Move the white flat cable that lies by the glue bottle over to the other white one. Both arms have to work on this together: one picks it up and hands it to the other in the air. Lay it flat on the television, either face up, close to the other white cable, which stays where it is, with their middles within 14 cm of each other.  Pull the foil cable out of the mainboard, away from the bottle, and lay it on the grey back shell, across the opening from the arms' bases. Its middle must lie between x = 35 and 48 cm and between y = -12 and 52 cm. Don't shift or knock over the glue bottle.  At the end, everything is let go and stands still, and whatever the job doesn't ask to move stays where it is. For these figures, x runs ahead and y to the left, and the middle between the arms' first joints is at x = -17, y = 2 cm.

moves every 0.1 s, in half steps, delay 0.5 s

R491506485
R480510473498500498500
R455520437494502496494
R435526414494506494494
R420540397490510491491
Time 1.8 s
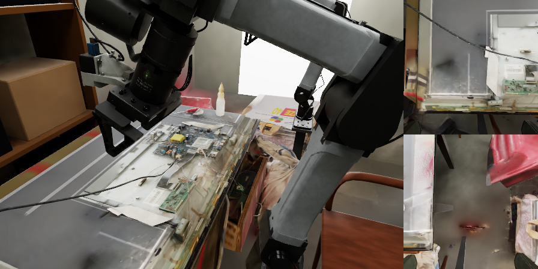C529 R551552552454587518536500593092 L469554345457589516537501593092

R416544397490516491494
R416544395490520491492
R414540395490522493494
R410532395492520498492
R404520392492520502494
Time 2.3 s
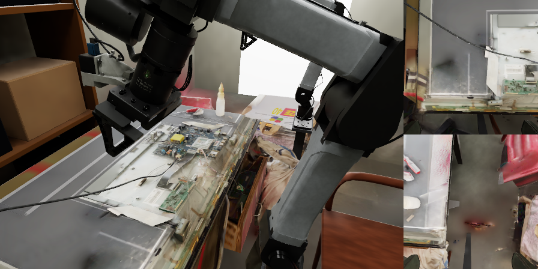C529 R541557536457590511529502596084 L469554345457589516537501593092

R404520390492518502492
R406524391490516501495
R412532397490516497493
R418536399492514496495
R423548406492512494493
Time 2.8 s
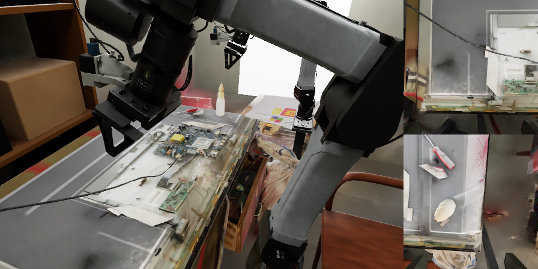C529 R524570511469595507533503594071 L469554345457589516537501593092

R429560412494510492495
R447574441497508488500
R462584462499508486500
R477574481501506488500
R483560487501504490500
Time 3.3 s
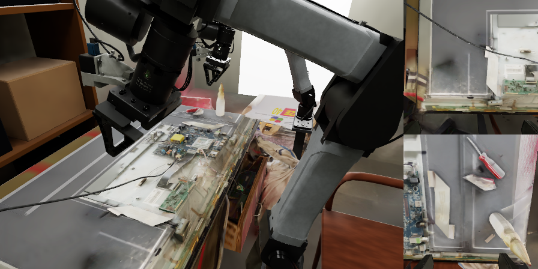C529 R505582488478597505539504592059 L469554345457589516537501593092

R487536487
R487524487498500500500
R487508489
R491506489
R491506489
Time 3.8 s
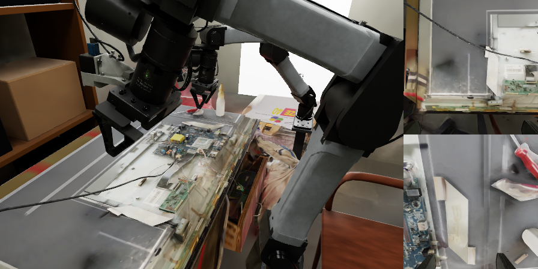C529 R501600483490599508542497591058 L469554345457589516537501593092

R491504489
R491502489
R493500490
R492498492
R494494494
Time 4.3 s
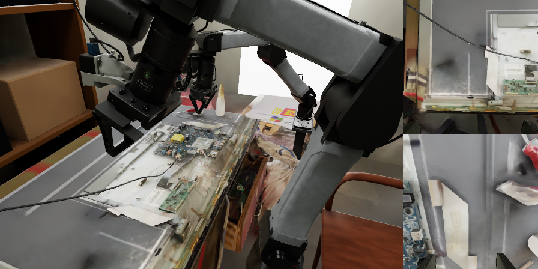C529 R500602483491599508542496591058 L469554345457589516537501593092

R496494496
R498498498
hold
hold
hold
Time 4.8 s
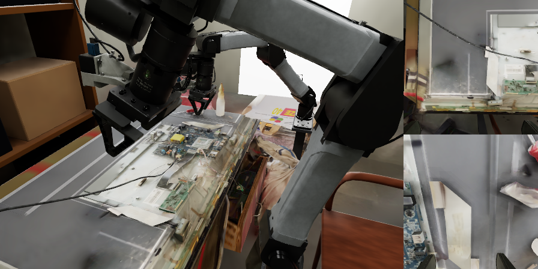C529 R499602482490599507542497591058 L469554345457589516537501593092

R496510498
R492520498
R492534498500498498500
R496544500
R506554504502498494500
R514562507503498490500
R518558509503498490500
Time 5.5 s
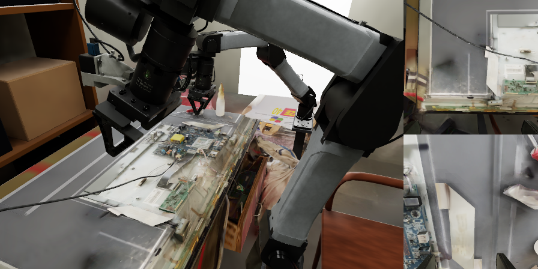C529 R497603481488599506542499591058 L469554345457589516537501593092

R516548507502498492500
R516538509502498494500
R516530509502498494500
R516520509502498494500
R518516509502498494500
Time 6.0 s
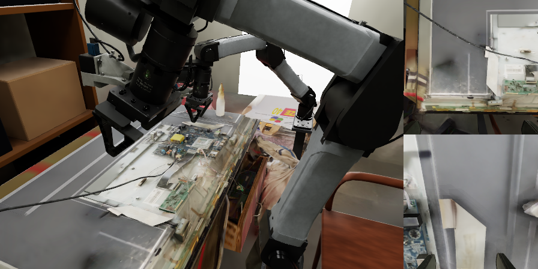C529 R496612480488599506542500591058 L469554345457589516537501593092

R518516509502498494500
R518516509502498494500
R518516509502498492500
R518516509502498492500
R516516509502498492500
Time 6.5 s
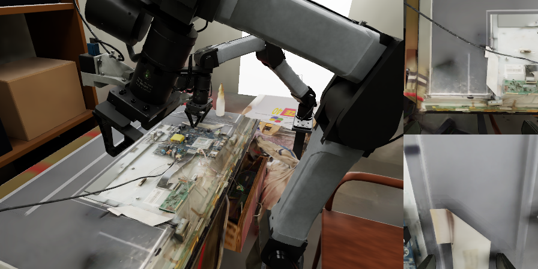C529 R496615480487599506542500591058 L469554345457589516537501593092

R516516509502498492500
R516516509502498492500
R516516509502500492500
R516516509502500492500
R516516509502500492500
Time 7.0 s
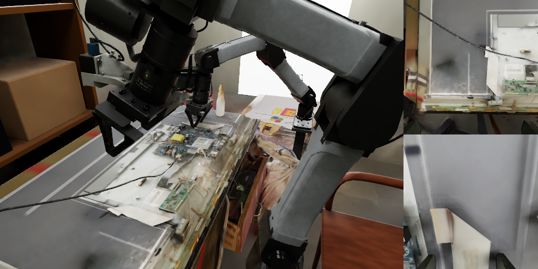C529 R496615480487599505542501591057 L469554345457589516537501593092

R516516509502500492500
R516516509502500492460
R516516509502500492460
R514516507502500494465
R510510505502500494470
R512512507502500494470 L503502510506500496500
R510512505502500494470 L505502520512502493500
R510496505498500496490 L511506549529504486500
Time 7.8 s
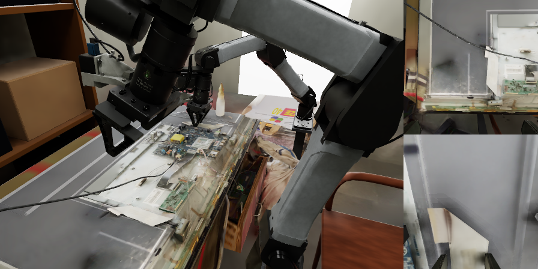C529 R496615481487599506542500591031 L469554345457589516537501593092

R510478503496500498490 L516508573541506478500
R506432498490502503490 L521508593554506473500
R504384496482504507490 L526508606560508467500
R491348475465506524490 L528510610564508466500
R474324458451510543490 L528508612566510464500
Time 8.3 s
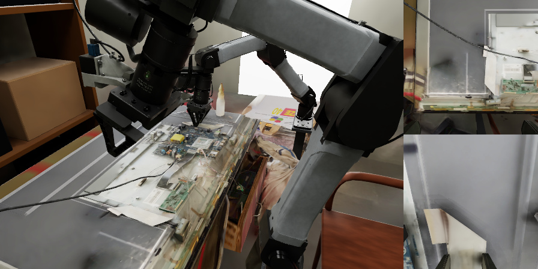C529 R496615481487599506542500591031 L470555347459589520538497593092

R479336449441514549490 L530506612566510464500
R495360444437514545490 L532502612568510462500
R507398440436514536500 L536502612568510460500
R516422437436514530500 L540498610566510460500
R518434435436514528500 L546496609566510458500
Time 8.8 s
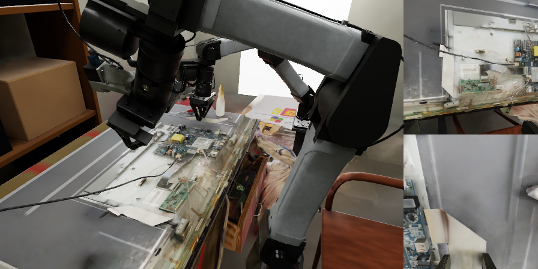C529 R497603477484599495542511590031 L473558363476583550537460584092

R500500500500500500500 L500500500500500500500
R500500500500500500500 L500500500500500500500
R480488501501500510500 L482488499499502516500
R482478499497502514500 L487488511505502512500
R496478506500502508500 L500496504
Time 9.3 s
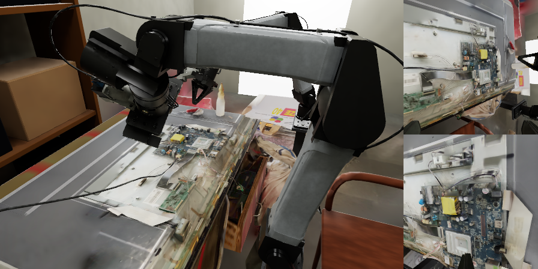C529 R494588465454580461539557572000 L476563385494560580529424559092

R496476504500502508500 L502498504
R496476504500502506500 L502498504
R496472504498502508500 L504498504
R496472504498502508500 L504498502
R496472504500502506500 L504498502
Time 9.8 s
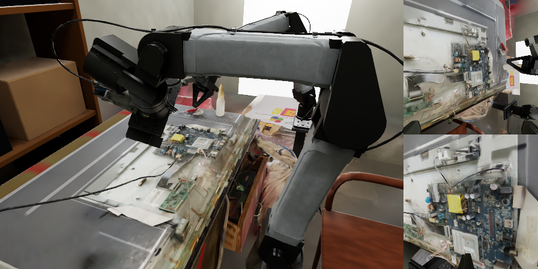C529 R494590464455580461539557572000 L474562384491560579531426560092

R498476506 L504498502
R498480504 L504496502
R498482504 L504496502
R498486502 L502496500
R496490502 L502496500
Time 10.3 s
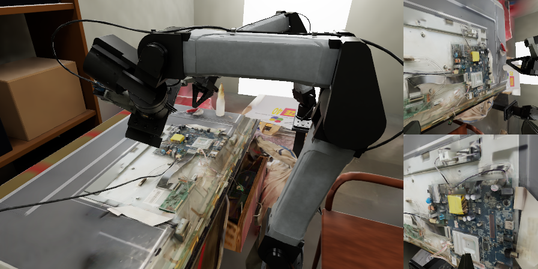C529 R493590464454580461538557572000 L474562384491560579531426560092

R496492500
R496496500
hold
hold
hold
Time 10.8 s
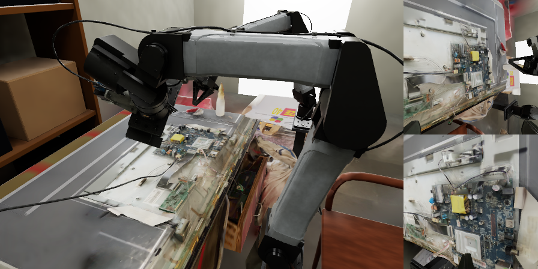C529 R493588465453579461538558572000 L475562385491560580531426559092

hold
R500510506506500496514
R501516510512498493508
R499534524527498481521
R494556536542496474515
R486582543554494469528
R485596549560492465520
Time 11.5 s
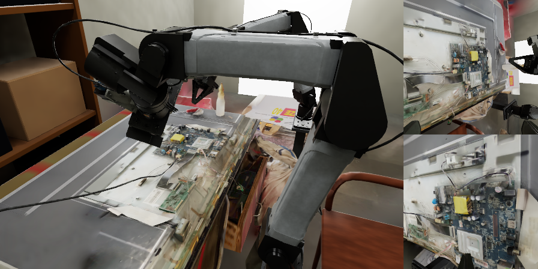C529 R494586465453580462539557572007 L475562385492560580532426559092

R485596545556492471519
R484594539549490477510
R489584525537492484505
R491576516525492489500
R498562508517494491500
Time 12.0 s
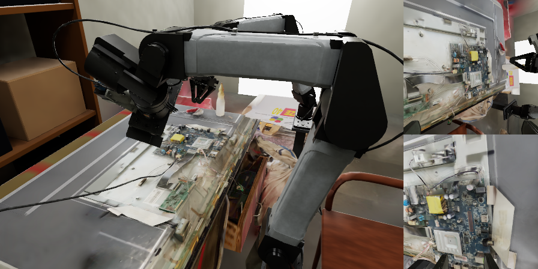C529 R495593473473595486547526584046 L475562385492560580532426559092

R502554504512494493500
R502552500510494493500
R504552498509494490500
R508552496507494488500
R508552496507494488500
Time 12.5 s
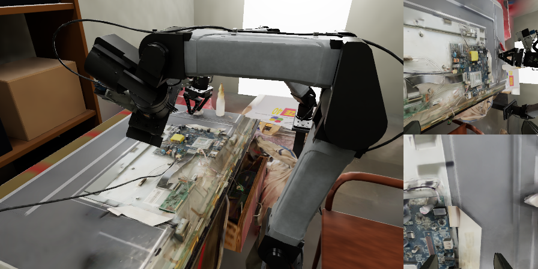C529 R493601478479598501547509588053 L475562385492560580532426559092

R508552496507494488500
R508552496507496488500
R508546496505496490500
R506530498502498492500
R504512500
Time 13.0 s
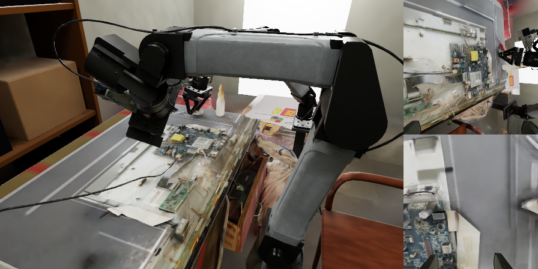C529 R492601478478597503547508588053 L475562385492560580532426559092

hold
hold
hold
R504504498
R508508496500500498500
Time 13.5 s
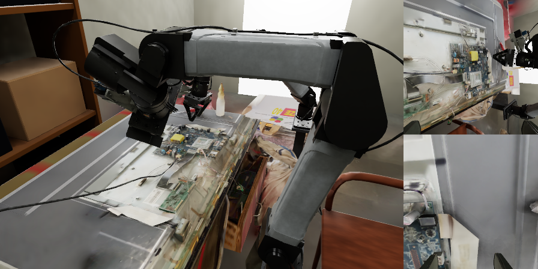C529 R494608478483598505545503589053 L475562385492560580532426559092

R510514495500498496500
R508512492500498496500
R506514494
R504520496500500496500
R502520498
R500516498500500496500
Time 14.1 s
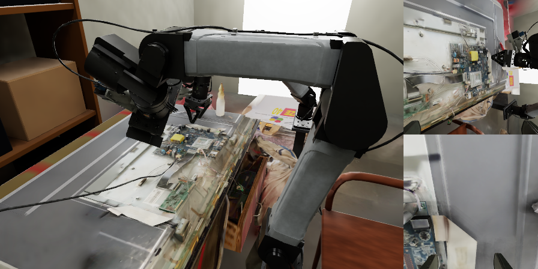C529 R495610478485599506545502589053 L475562385492560580532426559092

R500512498
R500508498
hold
hold
hold
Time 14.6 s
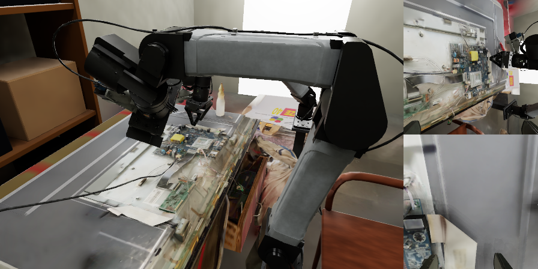C529 R496612478487599506544500590053 L475562385492560580532426559092

R498498496
hold
R498498496
R498496496
R498494496
R498494496
R498496498
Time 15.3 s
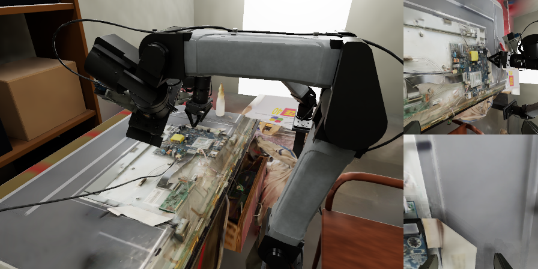C529 R496614478488599507544499590053 L475562385492560580532426559092

hold
hold
hold
R504502500
R506502500
R508504500
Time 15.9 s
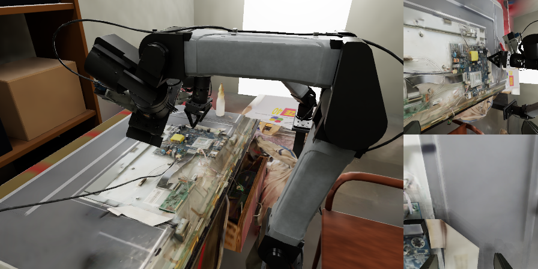C529 R495613477487599506544500590053 L475562385492560580532426559092

R508506500
R508508500500500496500
R508508500
R506510500
R506514502
R506516502502500496500
R508518502
R506516502
R506516502
R506516502
R506516502
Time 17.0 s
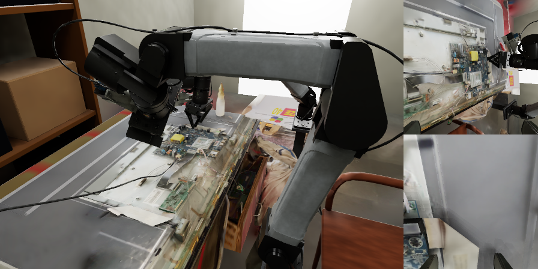C529 R496614477488599506544500590053 L475562385492560580532426559092

R506516502
R504512502
R502508502
R502506502
R502506502
R502506502
R502506502
R502506502
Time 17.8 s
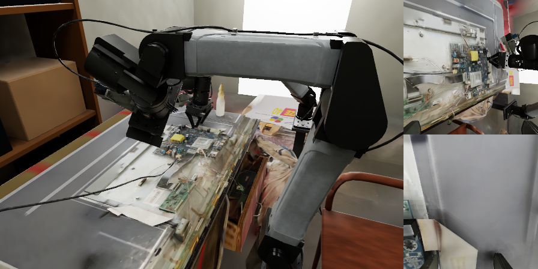C529 R496615477489599506544499590053 L475562385492560580532426559092

R502506502
R502506502
R502506502
R502506502
R502506502502500498489
R502508502502500498489
R504508504504502496486
R504508506504502496491
R502508506504502496462
R502508506504502498466
R500508506504500498469
R502508506504500498469
R500508506504500498469
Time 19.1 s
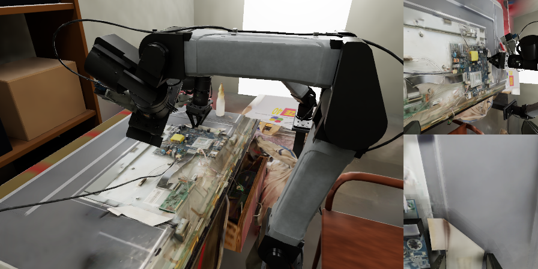C529 R496615477488599506544500590034 L475562385492560580532426559092

R500508506
R500508504
R500508504
R500508504
R500508506
R500508506
R500508504
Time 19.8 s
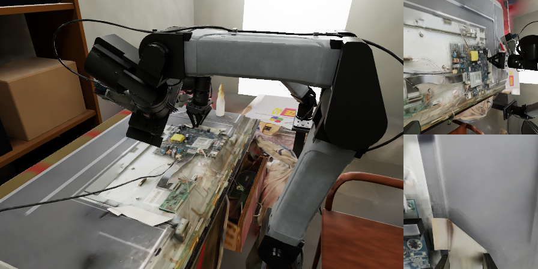C529 R496615477489599506544499590032 L475562385492560580532426559092

R500508504
R500508506
R500508506
R500508504
R500508504
R502504508
R503500512
R507496518
R509494525
R513488525
R514482529
R512472529
R511464527
R505464522
R497464514
R493466510496500506490
R492466508496500508490
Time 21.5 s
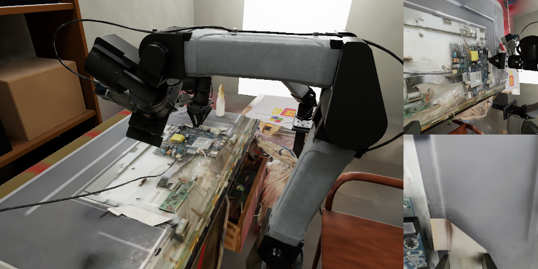C529 R497615478490599507544498590032 L475562385492560580532426559092

R492466508496500508490
R490466505496500508490
R492466502496500508490
R492468496496500508490
R492468494495500510490
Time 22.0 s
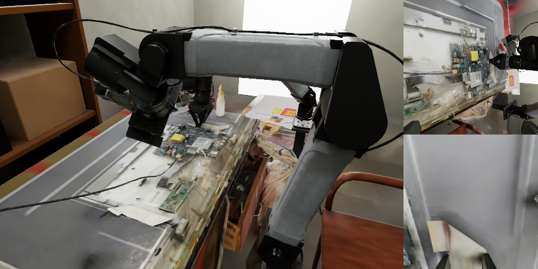C529 R499615480493599510544494590031 L475562385492560580532426559092

R492470494495500510490
R494476494496500506490
R498490494
R498502496
R502506496
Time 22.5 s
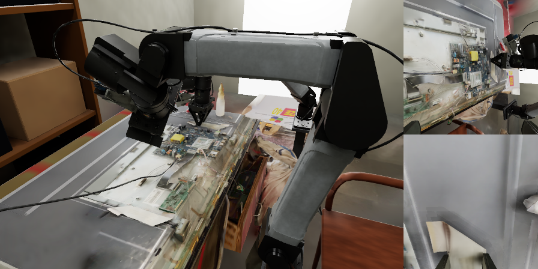C529 R499613481493599509544495590031 L475562385492560580532426559092

R502506496
R502506496
R502506498
R500506498
R500506498
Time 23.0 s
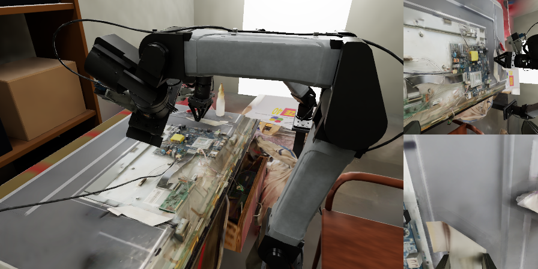C529 R498610481490599508544497590031 L475562385492560580532426559092

R500506498
R500508500
R500508500
R500492498498500502490 L502500506504502496471
R498476496494500504490 L505500510508502494471
R497432488485502509490 L513502523517504489486
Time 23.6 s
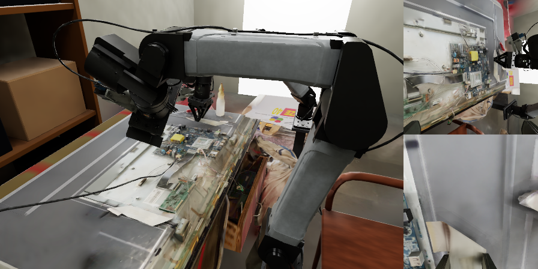C529 R498610481490599507544498590031 L475562385492560580532426559092

R493390482477504517490 L520506533523504481500
R488378465462508530490 L532506542529506476500
R491380453450510537490 L539500548534506472500
R501400444444510537490 L543498549534508468500
R515430441442510531490 L547498547534508464500
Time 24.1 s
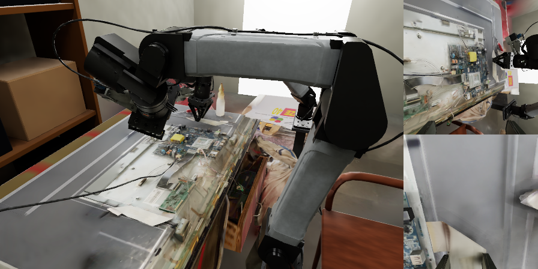C529 R498608480490599505544499590031 L474561386491557582533424556064

R522460437441510525490 L546502545532508462500
R526476435441510521490 L548504545532508458500
R528478433441508521490 L549506547531508456500
R530476430441508521490 L551512549527508451500
R534478426441506521490 L551518551523508449500
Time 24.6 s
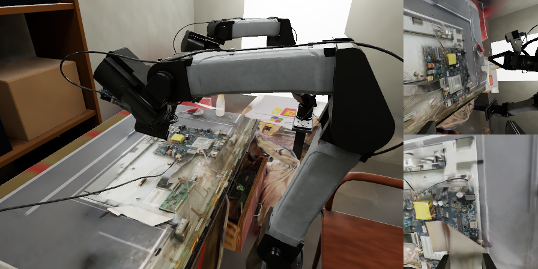C529 R493585470459588475541543581031 L478562396499537593529411535064

R534482428441506521490 L547524553519508447500
R532486432441506519490 L539534554511506449500
R532492436443506517490 L529546556503502450500
R529494440445506515490 L519550555498498458500
R527496443449506515490 L511542553500494468500
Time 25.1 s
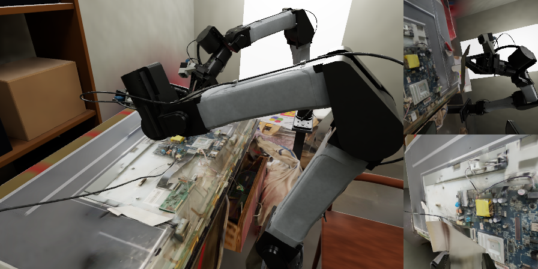C529 R492578457436557448528580553031 L485560407509510599524403508064

R521502455457508510490 L505538546497494474500
R512524465466510502490 L502536540497492478500
R503546480478510495490 L496532528497492482500
R501550490486508491490 L495528520497492486500
R500544498492508492490 L493526512495494488500
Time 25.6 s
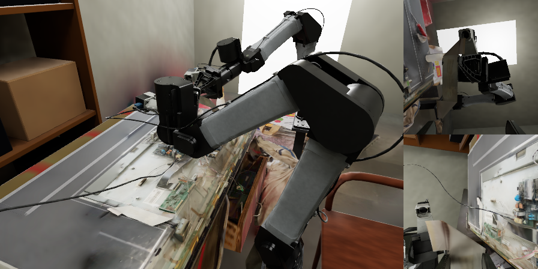C529 R494570443427518434506598520031 L493563417516500599510401499064

R502538500496506492490 L496522508495494490500
R504538500500504492490 L496520506496496492500
R504540500502504492490 L496520506496496492500
R504538500502504494490 L496520506496496492500
R504538500502504494490 L496522506494496492500
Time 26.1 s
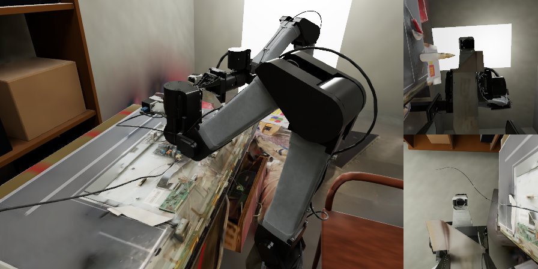C529 R495567438424501434500600501031 L494566422515498599504400498064

R504534498502502494490 L496516504496496494500
R502518500 L498510502
R502504500 L498506502
hold
hold
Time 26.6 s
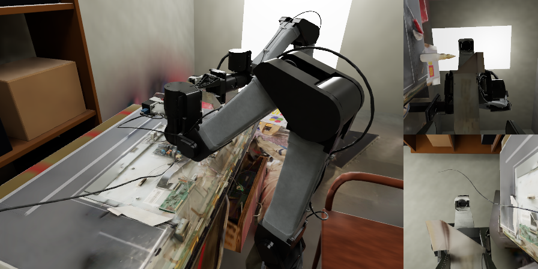C529 R495571438424503435502600501031 L494567423514499599501400499064

hold
hold
hold
L509504511
L519510521500504500500
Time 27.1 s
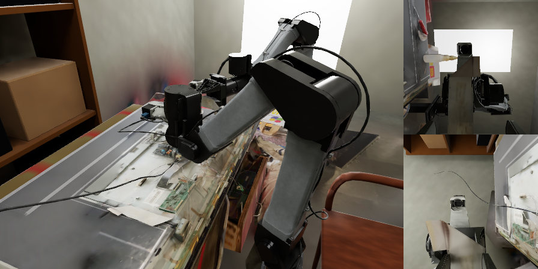C529 R495572438423504436503600502031 L493568423513500599500400500064

L530518536
L536524544498504498500
L532516540
L522510533
L509498521
L501494516
L495492510
L496492506
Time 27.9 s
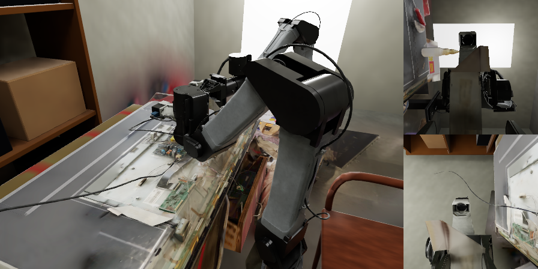C529 R495572438423504436503600502031 L501572430518500598499400501064

L494490504
L496490504
L496490504502498502460
L496490504502498502460
L498490504502500502460
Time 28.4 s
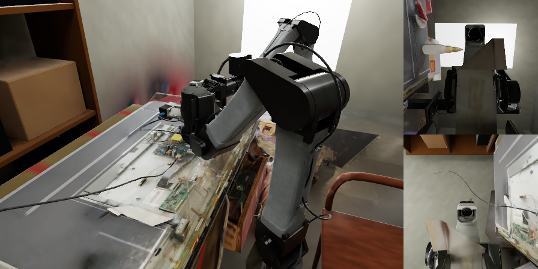C529 R495572438423504436503600502031 L503573433517501599498400501064

R500494500 L496492502502500502470
R500494500 L496492502502500502470
R500494500 L498492502502500502470
R500496500 L498492502
R498496500 L498492502
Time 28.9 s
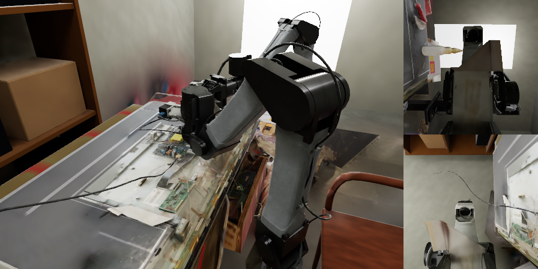C529 R495573438423504436504600502031 L503573433516501599499400501031

R498496500 L498492502
R500496500 L498492502
R498496500 L498494502
L498494502
L498494502
L498494500
L500494500
L500494500
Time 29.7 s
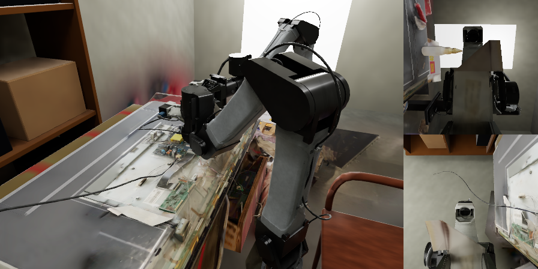C529 R495572438423504436503600502031 L502573433516501599499400501031

L498496500
L500496500
L500496500
L500496500
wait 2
R500498498500500500526
R502500498500500500526
R502500498500500500521
L504516494494500496490
L504518494494500496490
L504516494494500496490
R505500510 L503516478492498502490
R513500519 L502516460486498505490
R532500540500500500514 L499514418477496519490
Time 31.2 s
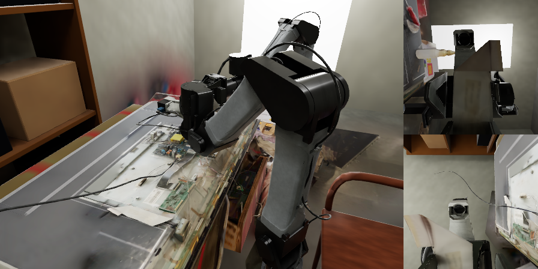C529 R495572438423503436503600502055 L502570434516498599501400498031

R551500561500500500514 L491512383470496530490
R564492572500500500516 L483516367465498546490
R564484580500500502510 L481522371465502556490
R562480576500500502513 L471526380462506564490
R560484572500498500508 L460514390464510572490
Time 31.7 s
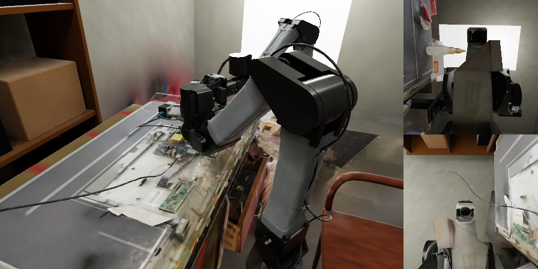C529 R497573438423504436504600502062 L502574429514510598498401511031

R553494559502498498508 L450512395464512576490
R547500551502498496505 L444520395460510576490
R534508536502498496505 L440530390452508573490
R526512528 L440536386448508569490
R517518519 L439538382444506567490
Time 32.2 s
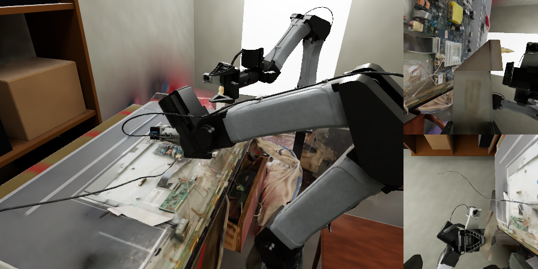C529 R509567452423502437502600501086 L498585399506547588511412547031

R511522515 L439542380440504563490
R507522512 L441548374439502559490
R507522510 L447562369435500550490
R507522512 L445574369436498542490
R507522512 L441574372438498539490
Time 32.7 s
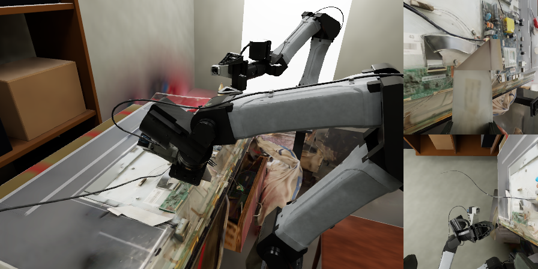C529 R514564458423501436501600501092 L489593376486571569538440570031

R506516508 L429566402453500523490
R504508504 L424564430467502508490
R502504502 L434560460482504497490
L447548475490504495490
L461522488
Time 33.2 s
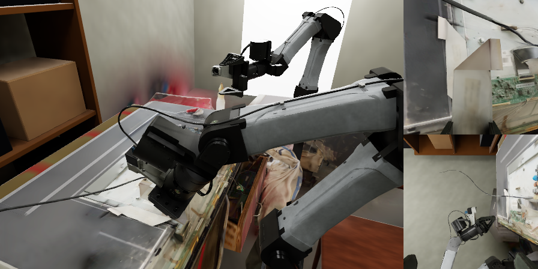C529 R515566459423503436503600501092 L473601350452579537549489586031

L470512494
L482506497
L486504497
L490502497
L492502498
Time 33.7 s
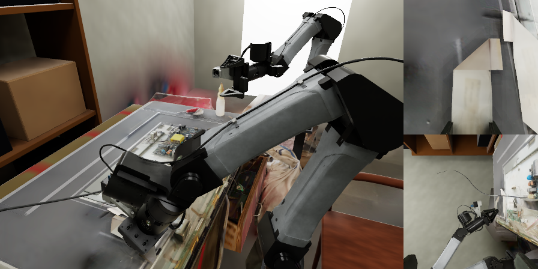C529 R516566459423504436504600502092 L463612344453583530551498586031

L492500498
L494500498
L494498498
L494496498
L494496498
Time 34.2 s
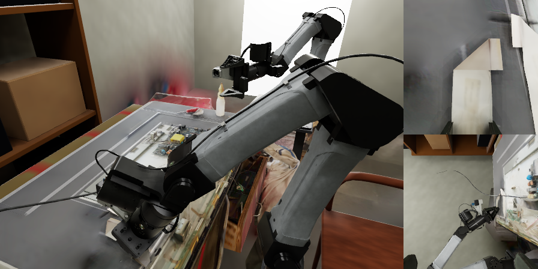C529 R516567459423504436504600502092 L461613344452583530551499586031

L496496498
hold
hold
hold
L500500500500498500522
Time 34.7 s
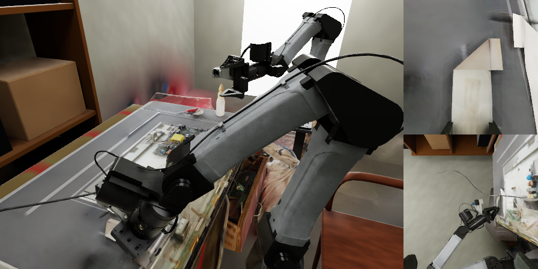C529 R516567459423504436504600502092 L461613344452583529551499586031

L500500500500498500522
L500500500500498500518
hold
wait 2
L502486500
L504472500
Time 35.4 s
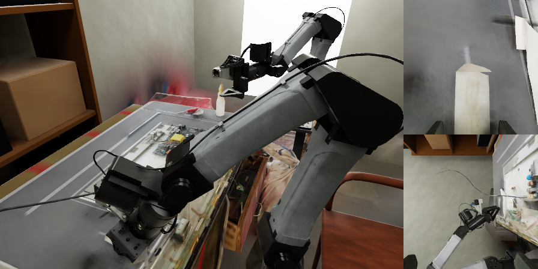C529 R516567459423504436503600502092 L461613343452583529551500586051

L508438508498508502500
L511408517498512504500
L519408555493536512500
L529426590489558515500
L544456613485574511493
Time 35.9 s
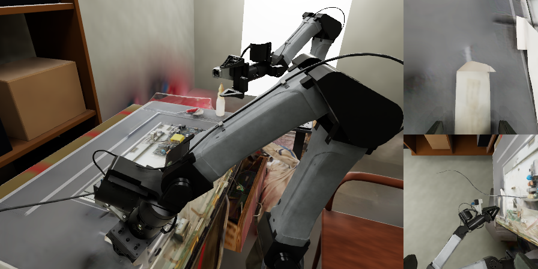C529 R516567459423504436503600502092 L462612343454584529550498586051

L548470615483578511493
L548474615483580511493
L548482613481580511500
L548490611481580509494
L550496609479580509500
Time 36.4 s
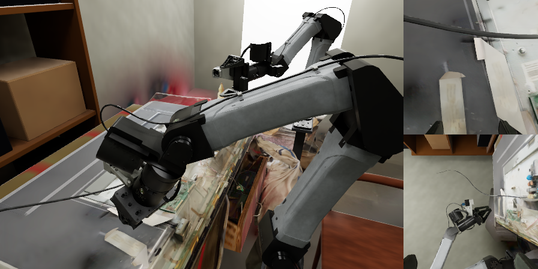C529 R516567459423504436503600502092 L467598357460584537572504569047

L548498609479580509495
L546500611481580511500
L544508611481580511495
L544514611481580509500
L533532598483572509500
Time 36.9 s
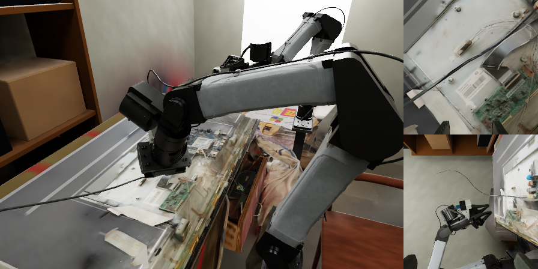C529 R516567459423504436503600502092 L475594379476586544595512527038

L523548587485566509500
L514554563490552505500
L507552552492542506500
L506536534496530504500
L507526526498524504500
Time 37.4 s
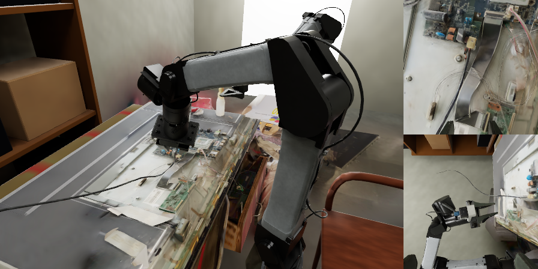C529 R516567459423504436503600502092 L483595403494591542596517476032

L509514517500516502500
L509508513500512500500
L510506509498510500500
L510506507498508500500
L512506505498508498500
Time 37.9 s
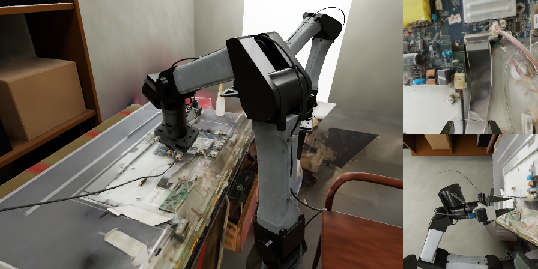C529 R516567459423504436503600502092 L483605413501593537587518454032

L512508505498506498500
L512506503498506498500
L508504502
L506502500
hold
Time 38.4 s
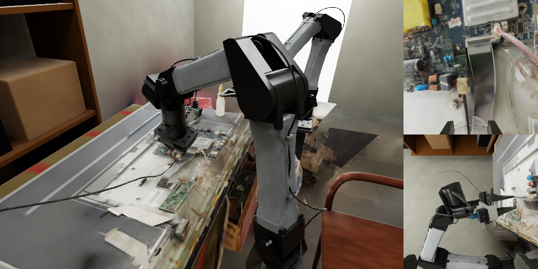C529 R516567459423504436503600502092 L483605414501593538586519452032

hold
hold
L504508500500500498500
L504516500498500496500
L506528498494500494500
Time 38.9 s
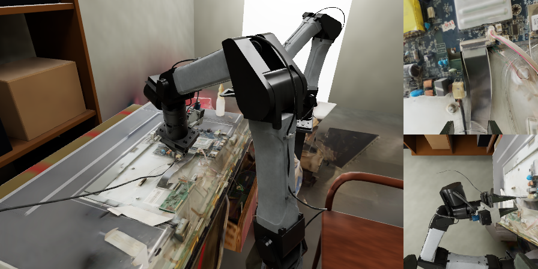C529 R516567459423504436503600502092 L484606414502593537584518449032

L506536498492500494500
L506530498494498494500
L504522498
L502514498
L502510496
L504512496
L504512496
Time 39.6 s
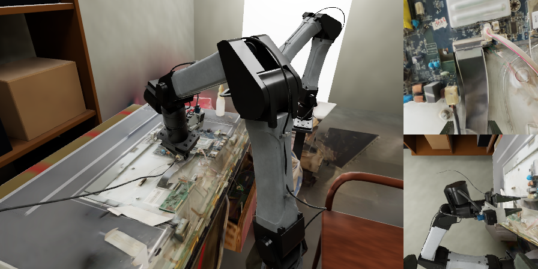C529 R516567459423504436503600502092 L485610414505594533585514448032

L504512496
L504512494
L506512492
L506512492
L504508494
L502504496
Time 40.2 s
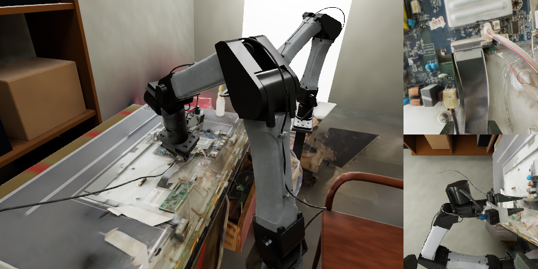C529 R516567459423504436503600502092 L485610415505594534584515449032

hold
hold
hold
hold
L500504500498500500500
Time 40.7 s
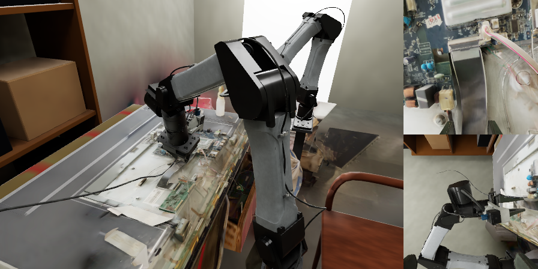C529 R516567459423504436503600502092 L485611414506594533585513449032

L500508500
L500512498496500498500
L500512498
L500512498496502498500
L500510498
L500508498496500498500
L500506498
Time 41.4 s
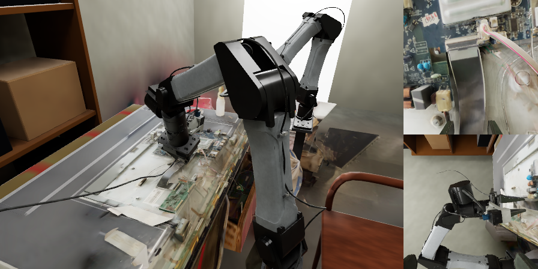C529 R516567459423504436503600502092 L486612414506594533585512449032

hold
hold
hold
hold
L500498500500502500469
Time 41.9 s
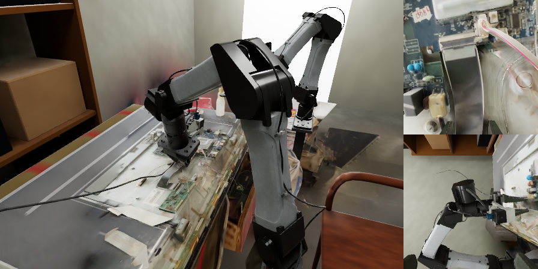C529 R516567459423504436503600502092 L486615413508595531585510449032

L500498500500502500469
L500498496500502498479
L498498492500502498479
L495498484500502498480
L495498478
L492498471
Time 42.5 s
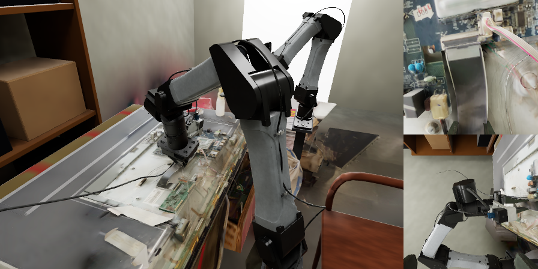C529 R516567459423504436503600502092 L485615414507595531586510449022

L490498467
L490490465506500494490
L492482465513498491490
L497464486533502486490
L502450498545506481490
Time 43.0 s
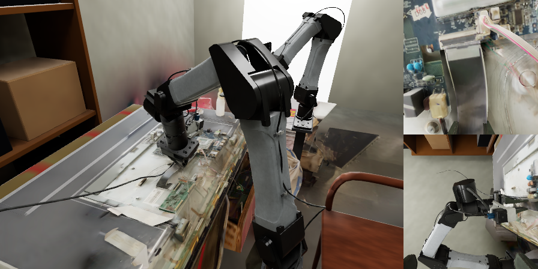C529 R516567459423504436503600502092 L485615413508594532584510447022

L505432516562508473490
L510420529572510470490
L516410541572512470490
L521404547570512470490
L509404549555510479490
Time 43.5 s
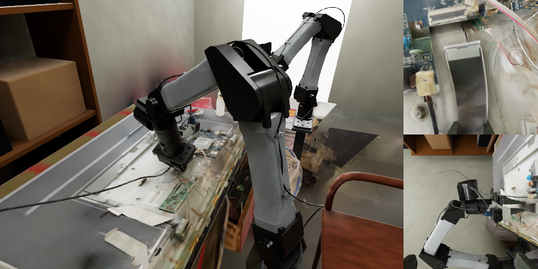C529 R516567459423504436503600502092 L485614408520589541586504450022

L494406544539506488490
L448422537520496503490
L412444533505488514490
L377474523489476523490
L351494514476468531490
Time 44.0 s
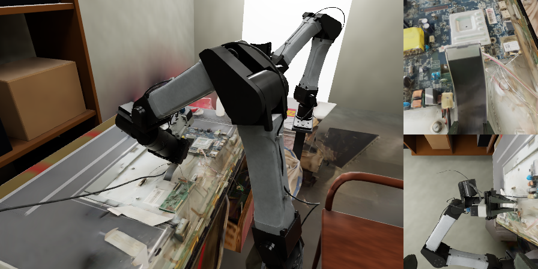C529 R516567459423504436503600502092 L487603414537565566585505448022

L329506506468462538490
L316512502464458542490
L316518498464458542490
L320522494464458540490
L332530491466460536490
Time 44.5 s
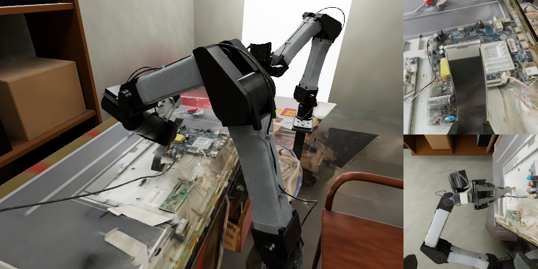C529 R516567459423504436503600502092 L470594422526567569588512455022

L340534487470464534490
L365544484476470527490
L381552483483476523490
L409546483489482517490
L429538484491486514490
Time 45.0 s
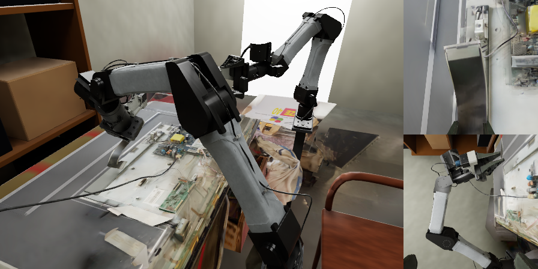C529 R516567459423504436503600502092 L441599425499582557592523469022

L447518489497490512490
L456504492499492512490
L465498490499494512490
L469500490499494510490
L471500488500494508490
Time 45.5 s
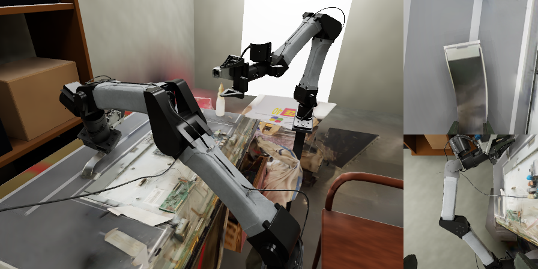C529 R516567459423504436503600502092 L424613425486588546593528476022

L475500487500494506490
L475500487500494506490
L475500487500494506490
L475500487500494506490
L481502489498494504490
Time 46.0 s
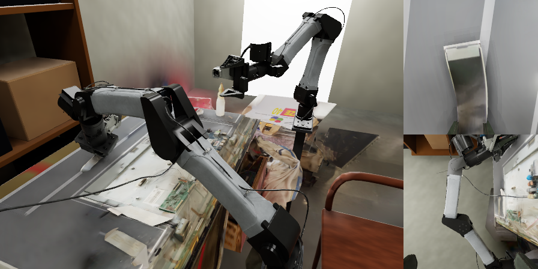C529 R516567459423504436503600502092 L422614425483587546592530477022

L488502493
L492500498
L494500500
hold
hold
hold
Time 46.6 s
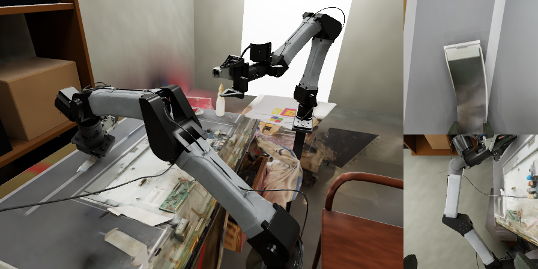C529 R516567459423504436503600502092 L419614424480587546592532479022

hold
hold
L502498500500500500518
L502496500500500500518
L504486498500502500515
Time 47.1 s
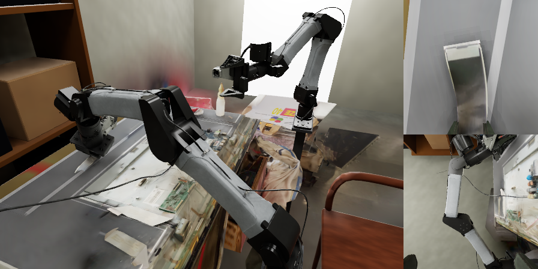C529 R516567459423504436503600502092 L418614424479587545592533479022

L506482496
L511452491
L511422487
L520396471504502504511
L528372460508502508511
L530360458509502513510
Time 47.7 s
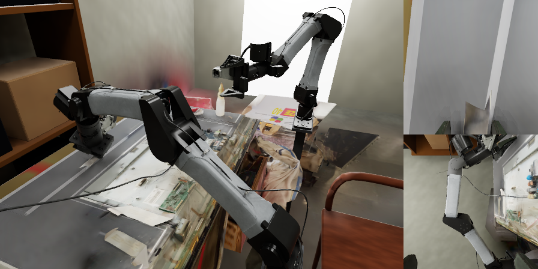C529 R516567459423504436503600502092 L419613423481588544593531479038

L536356460509504513505
L534388472509506511500
L529428482506506506500
L525458491504506502500
L520468497504506502500
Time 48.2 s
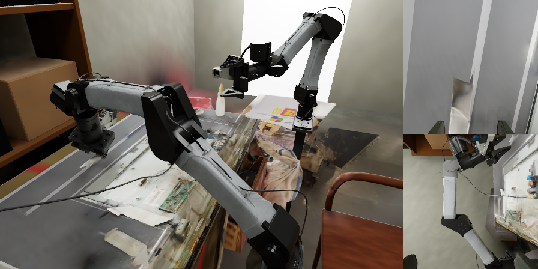C529 R516567459423504436503600502092 L422604416483589541594527480051

L518466499506506504500
L516464499506506504500
L514460501508506506500
L514454503508506506500
L512456503508506506500
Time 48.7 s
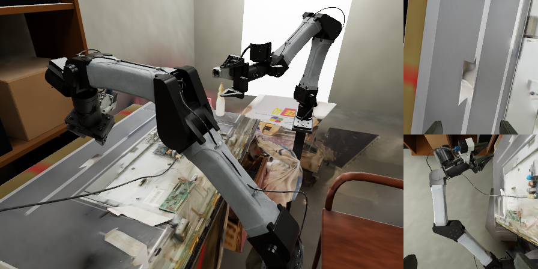C529 R516567459423504436503600502092 L425594412480589542593530481053

L508468502506504504500
L506488500
L504504500
L500510500
L498506500
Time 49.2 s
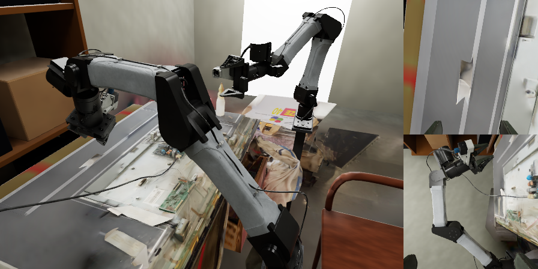C529 R516567459423504436503600502092 L426589412479587545592533480053

L498504500
L498504500
L498504500
L498504500
L498504500
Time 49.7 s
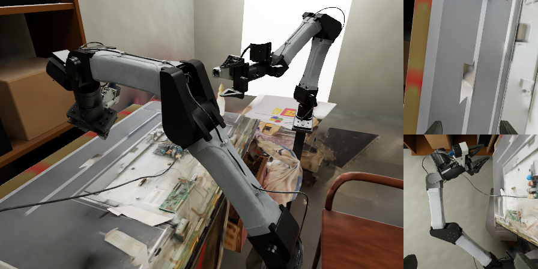C529 R516567459423504436503600502092 L427588412480587545592533479053

L498504500
L498504500
L498504502
L498504500
L498504500
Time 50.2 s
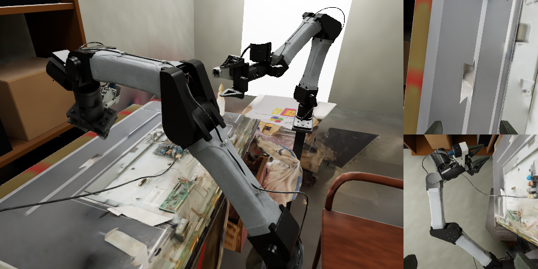C529 R516567459423504436503600502092 L427588412479587545592533479053

hold
hold
hold
hold
hold
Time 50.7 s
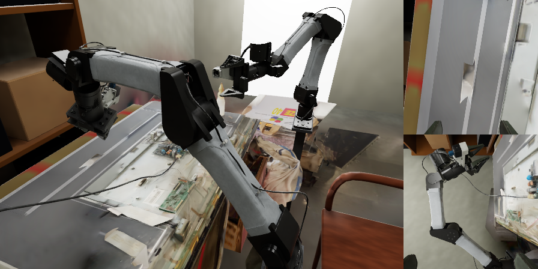C529 R516567459423504436503600502092 L427588412479587545592533479053

done
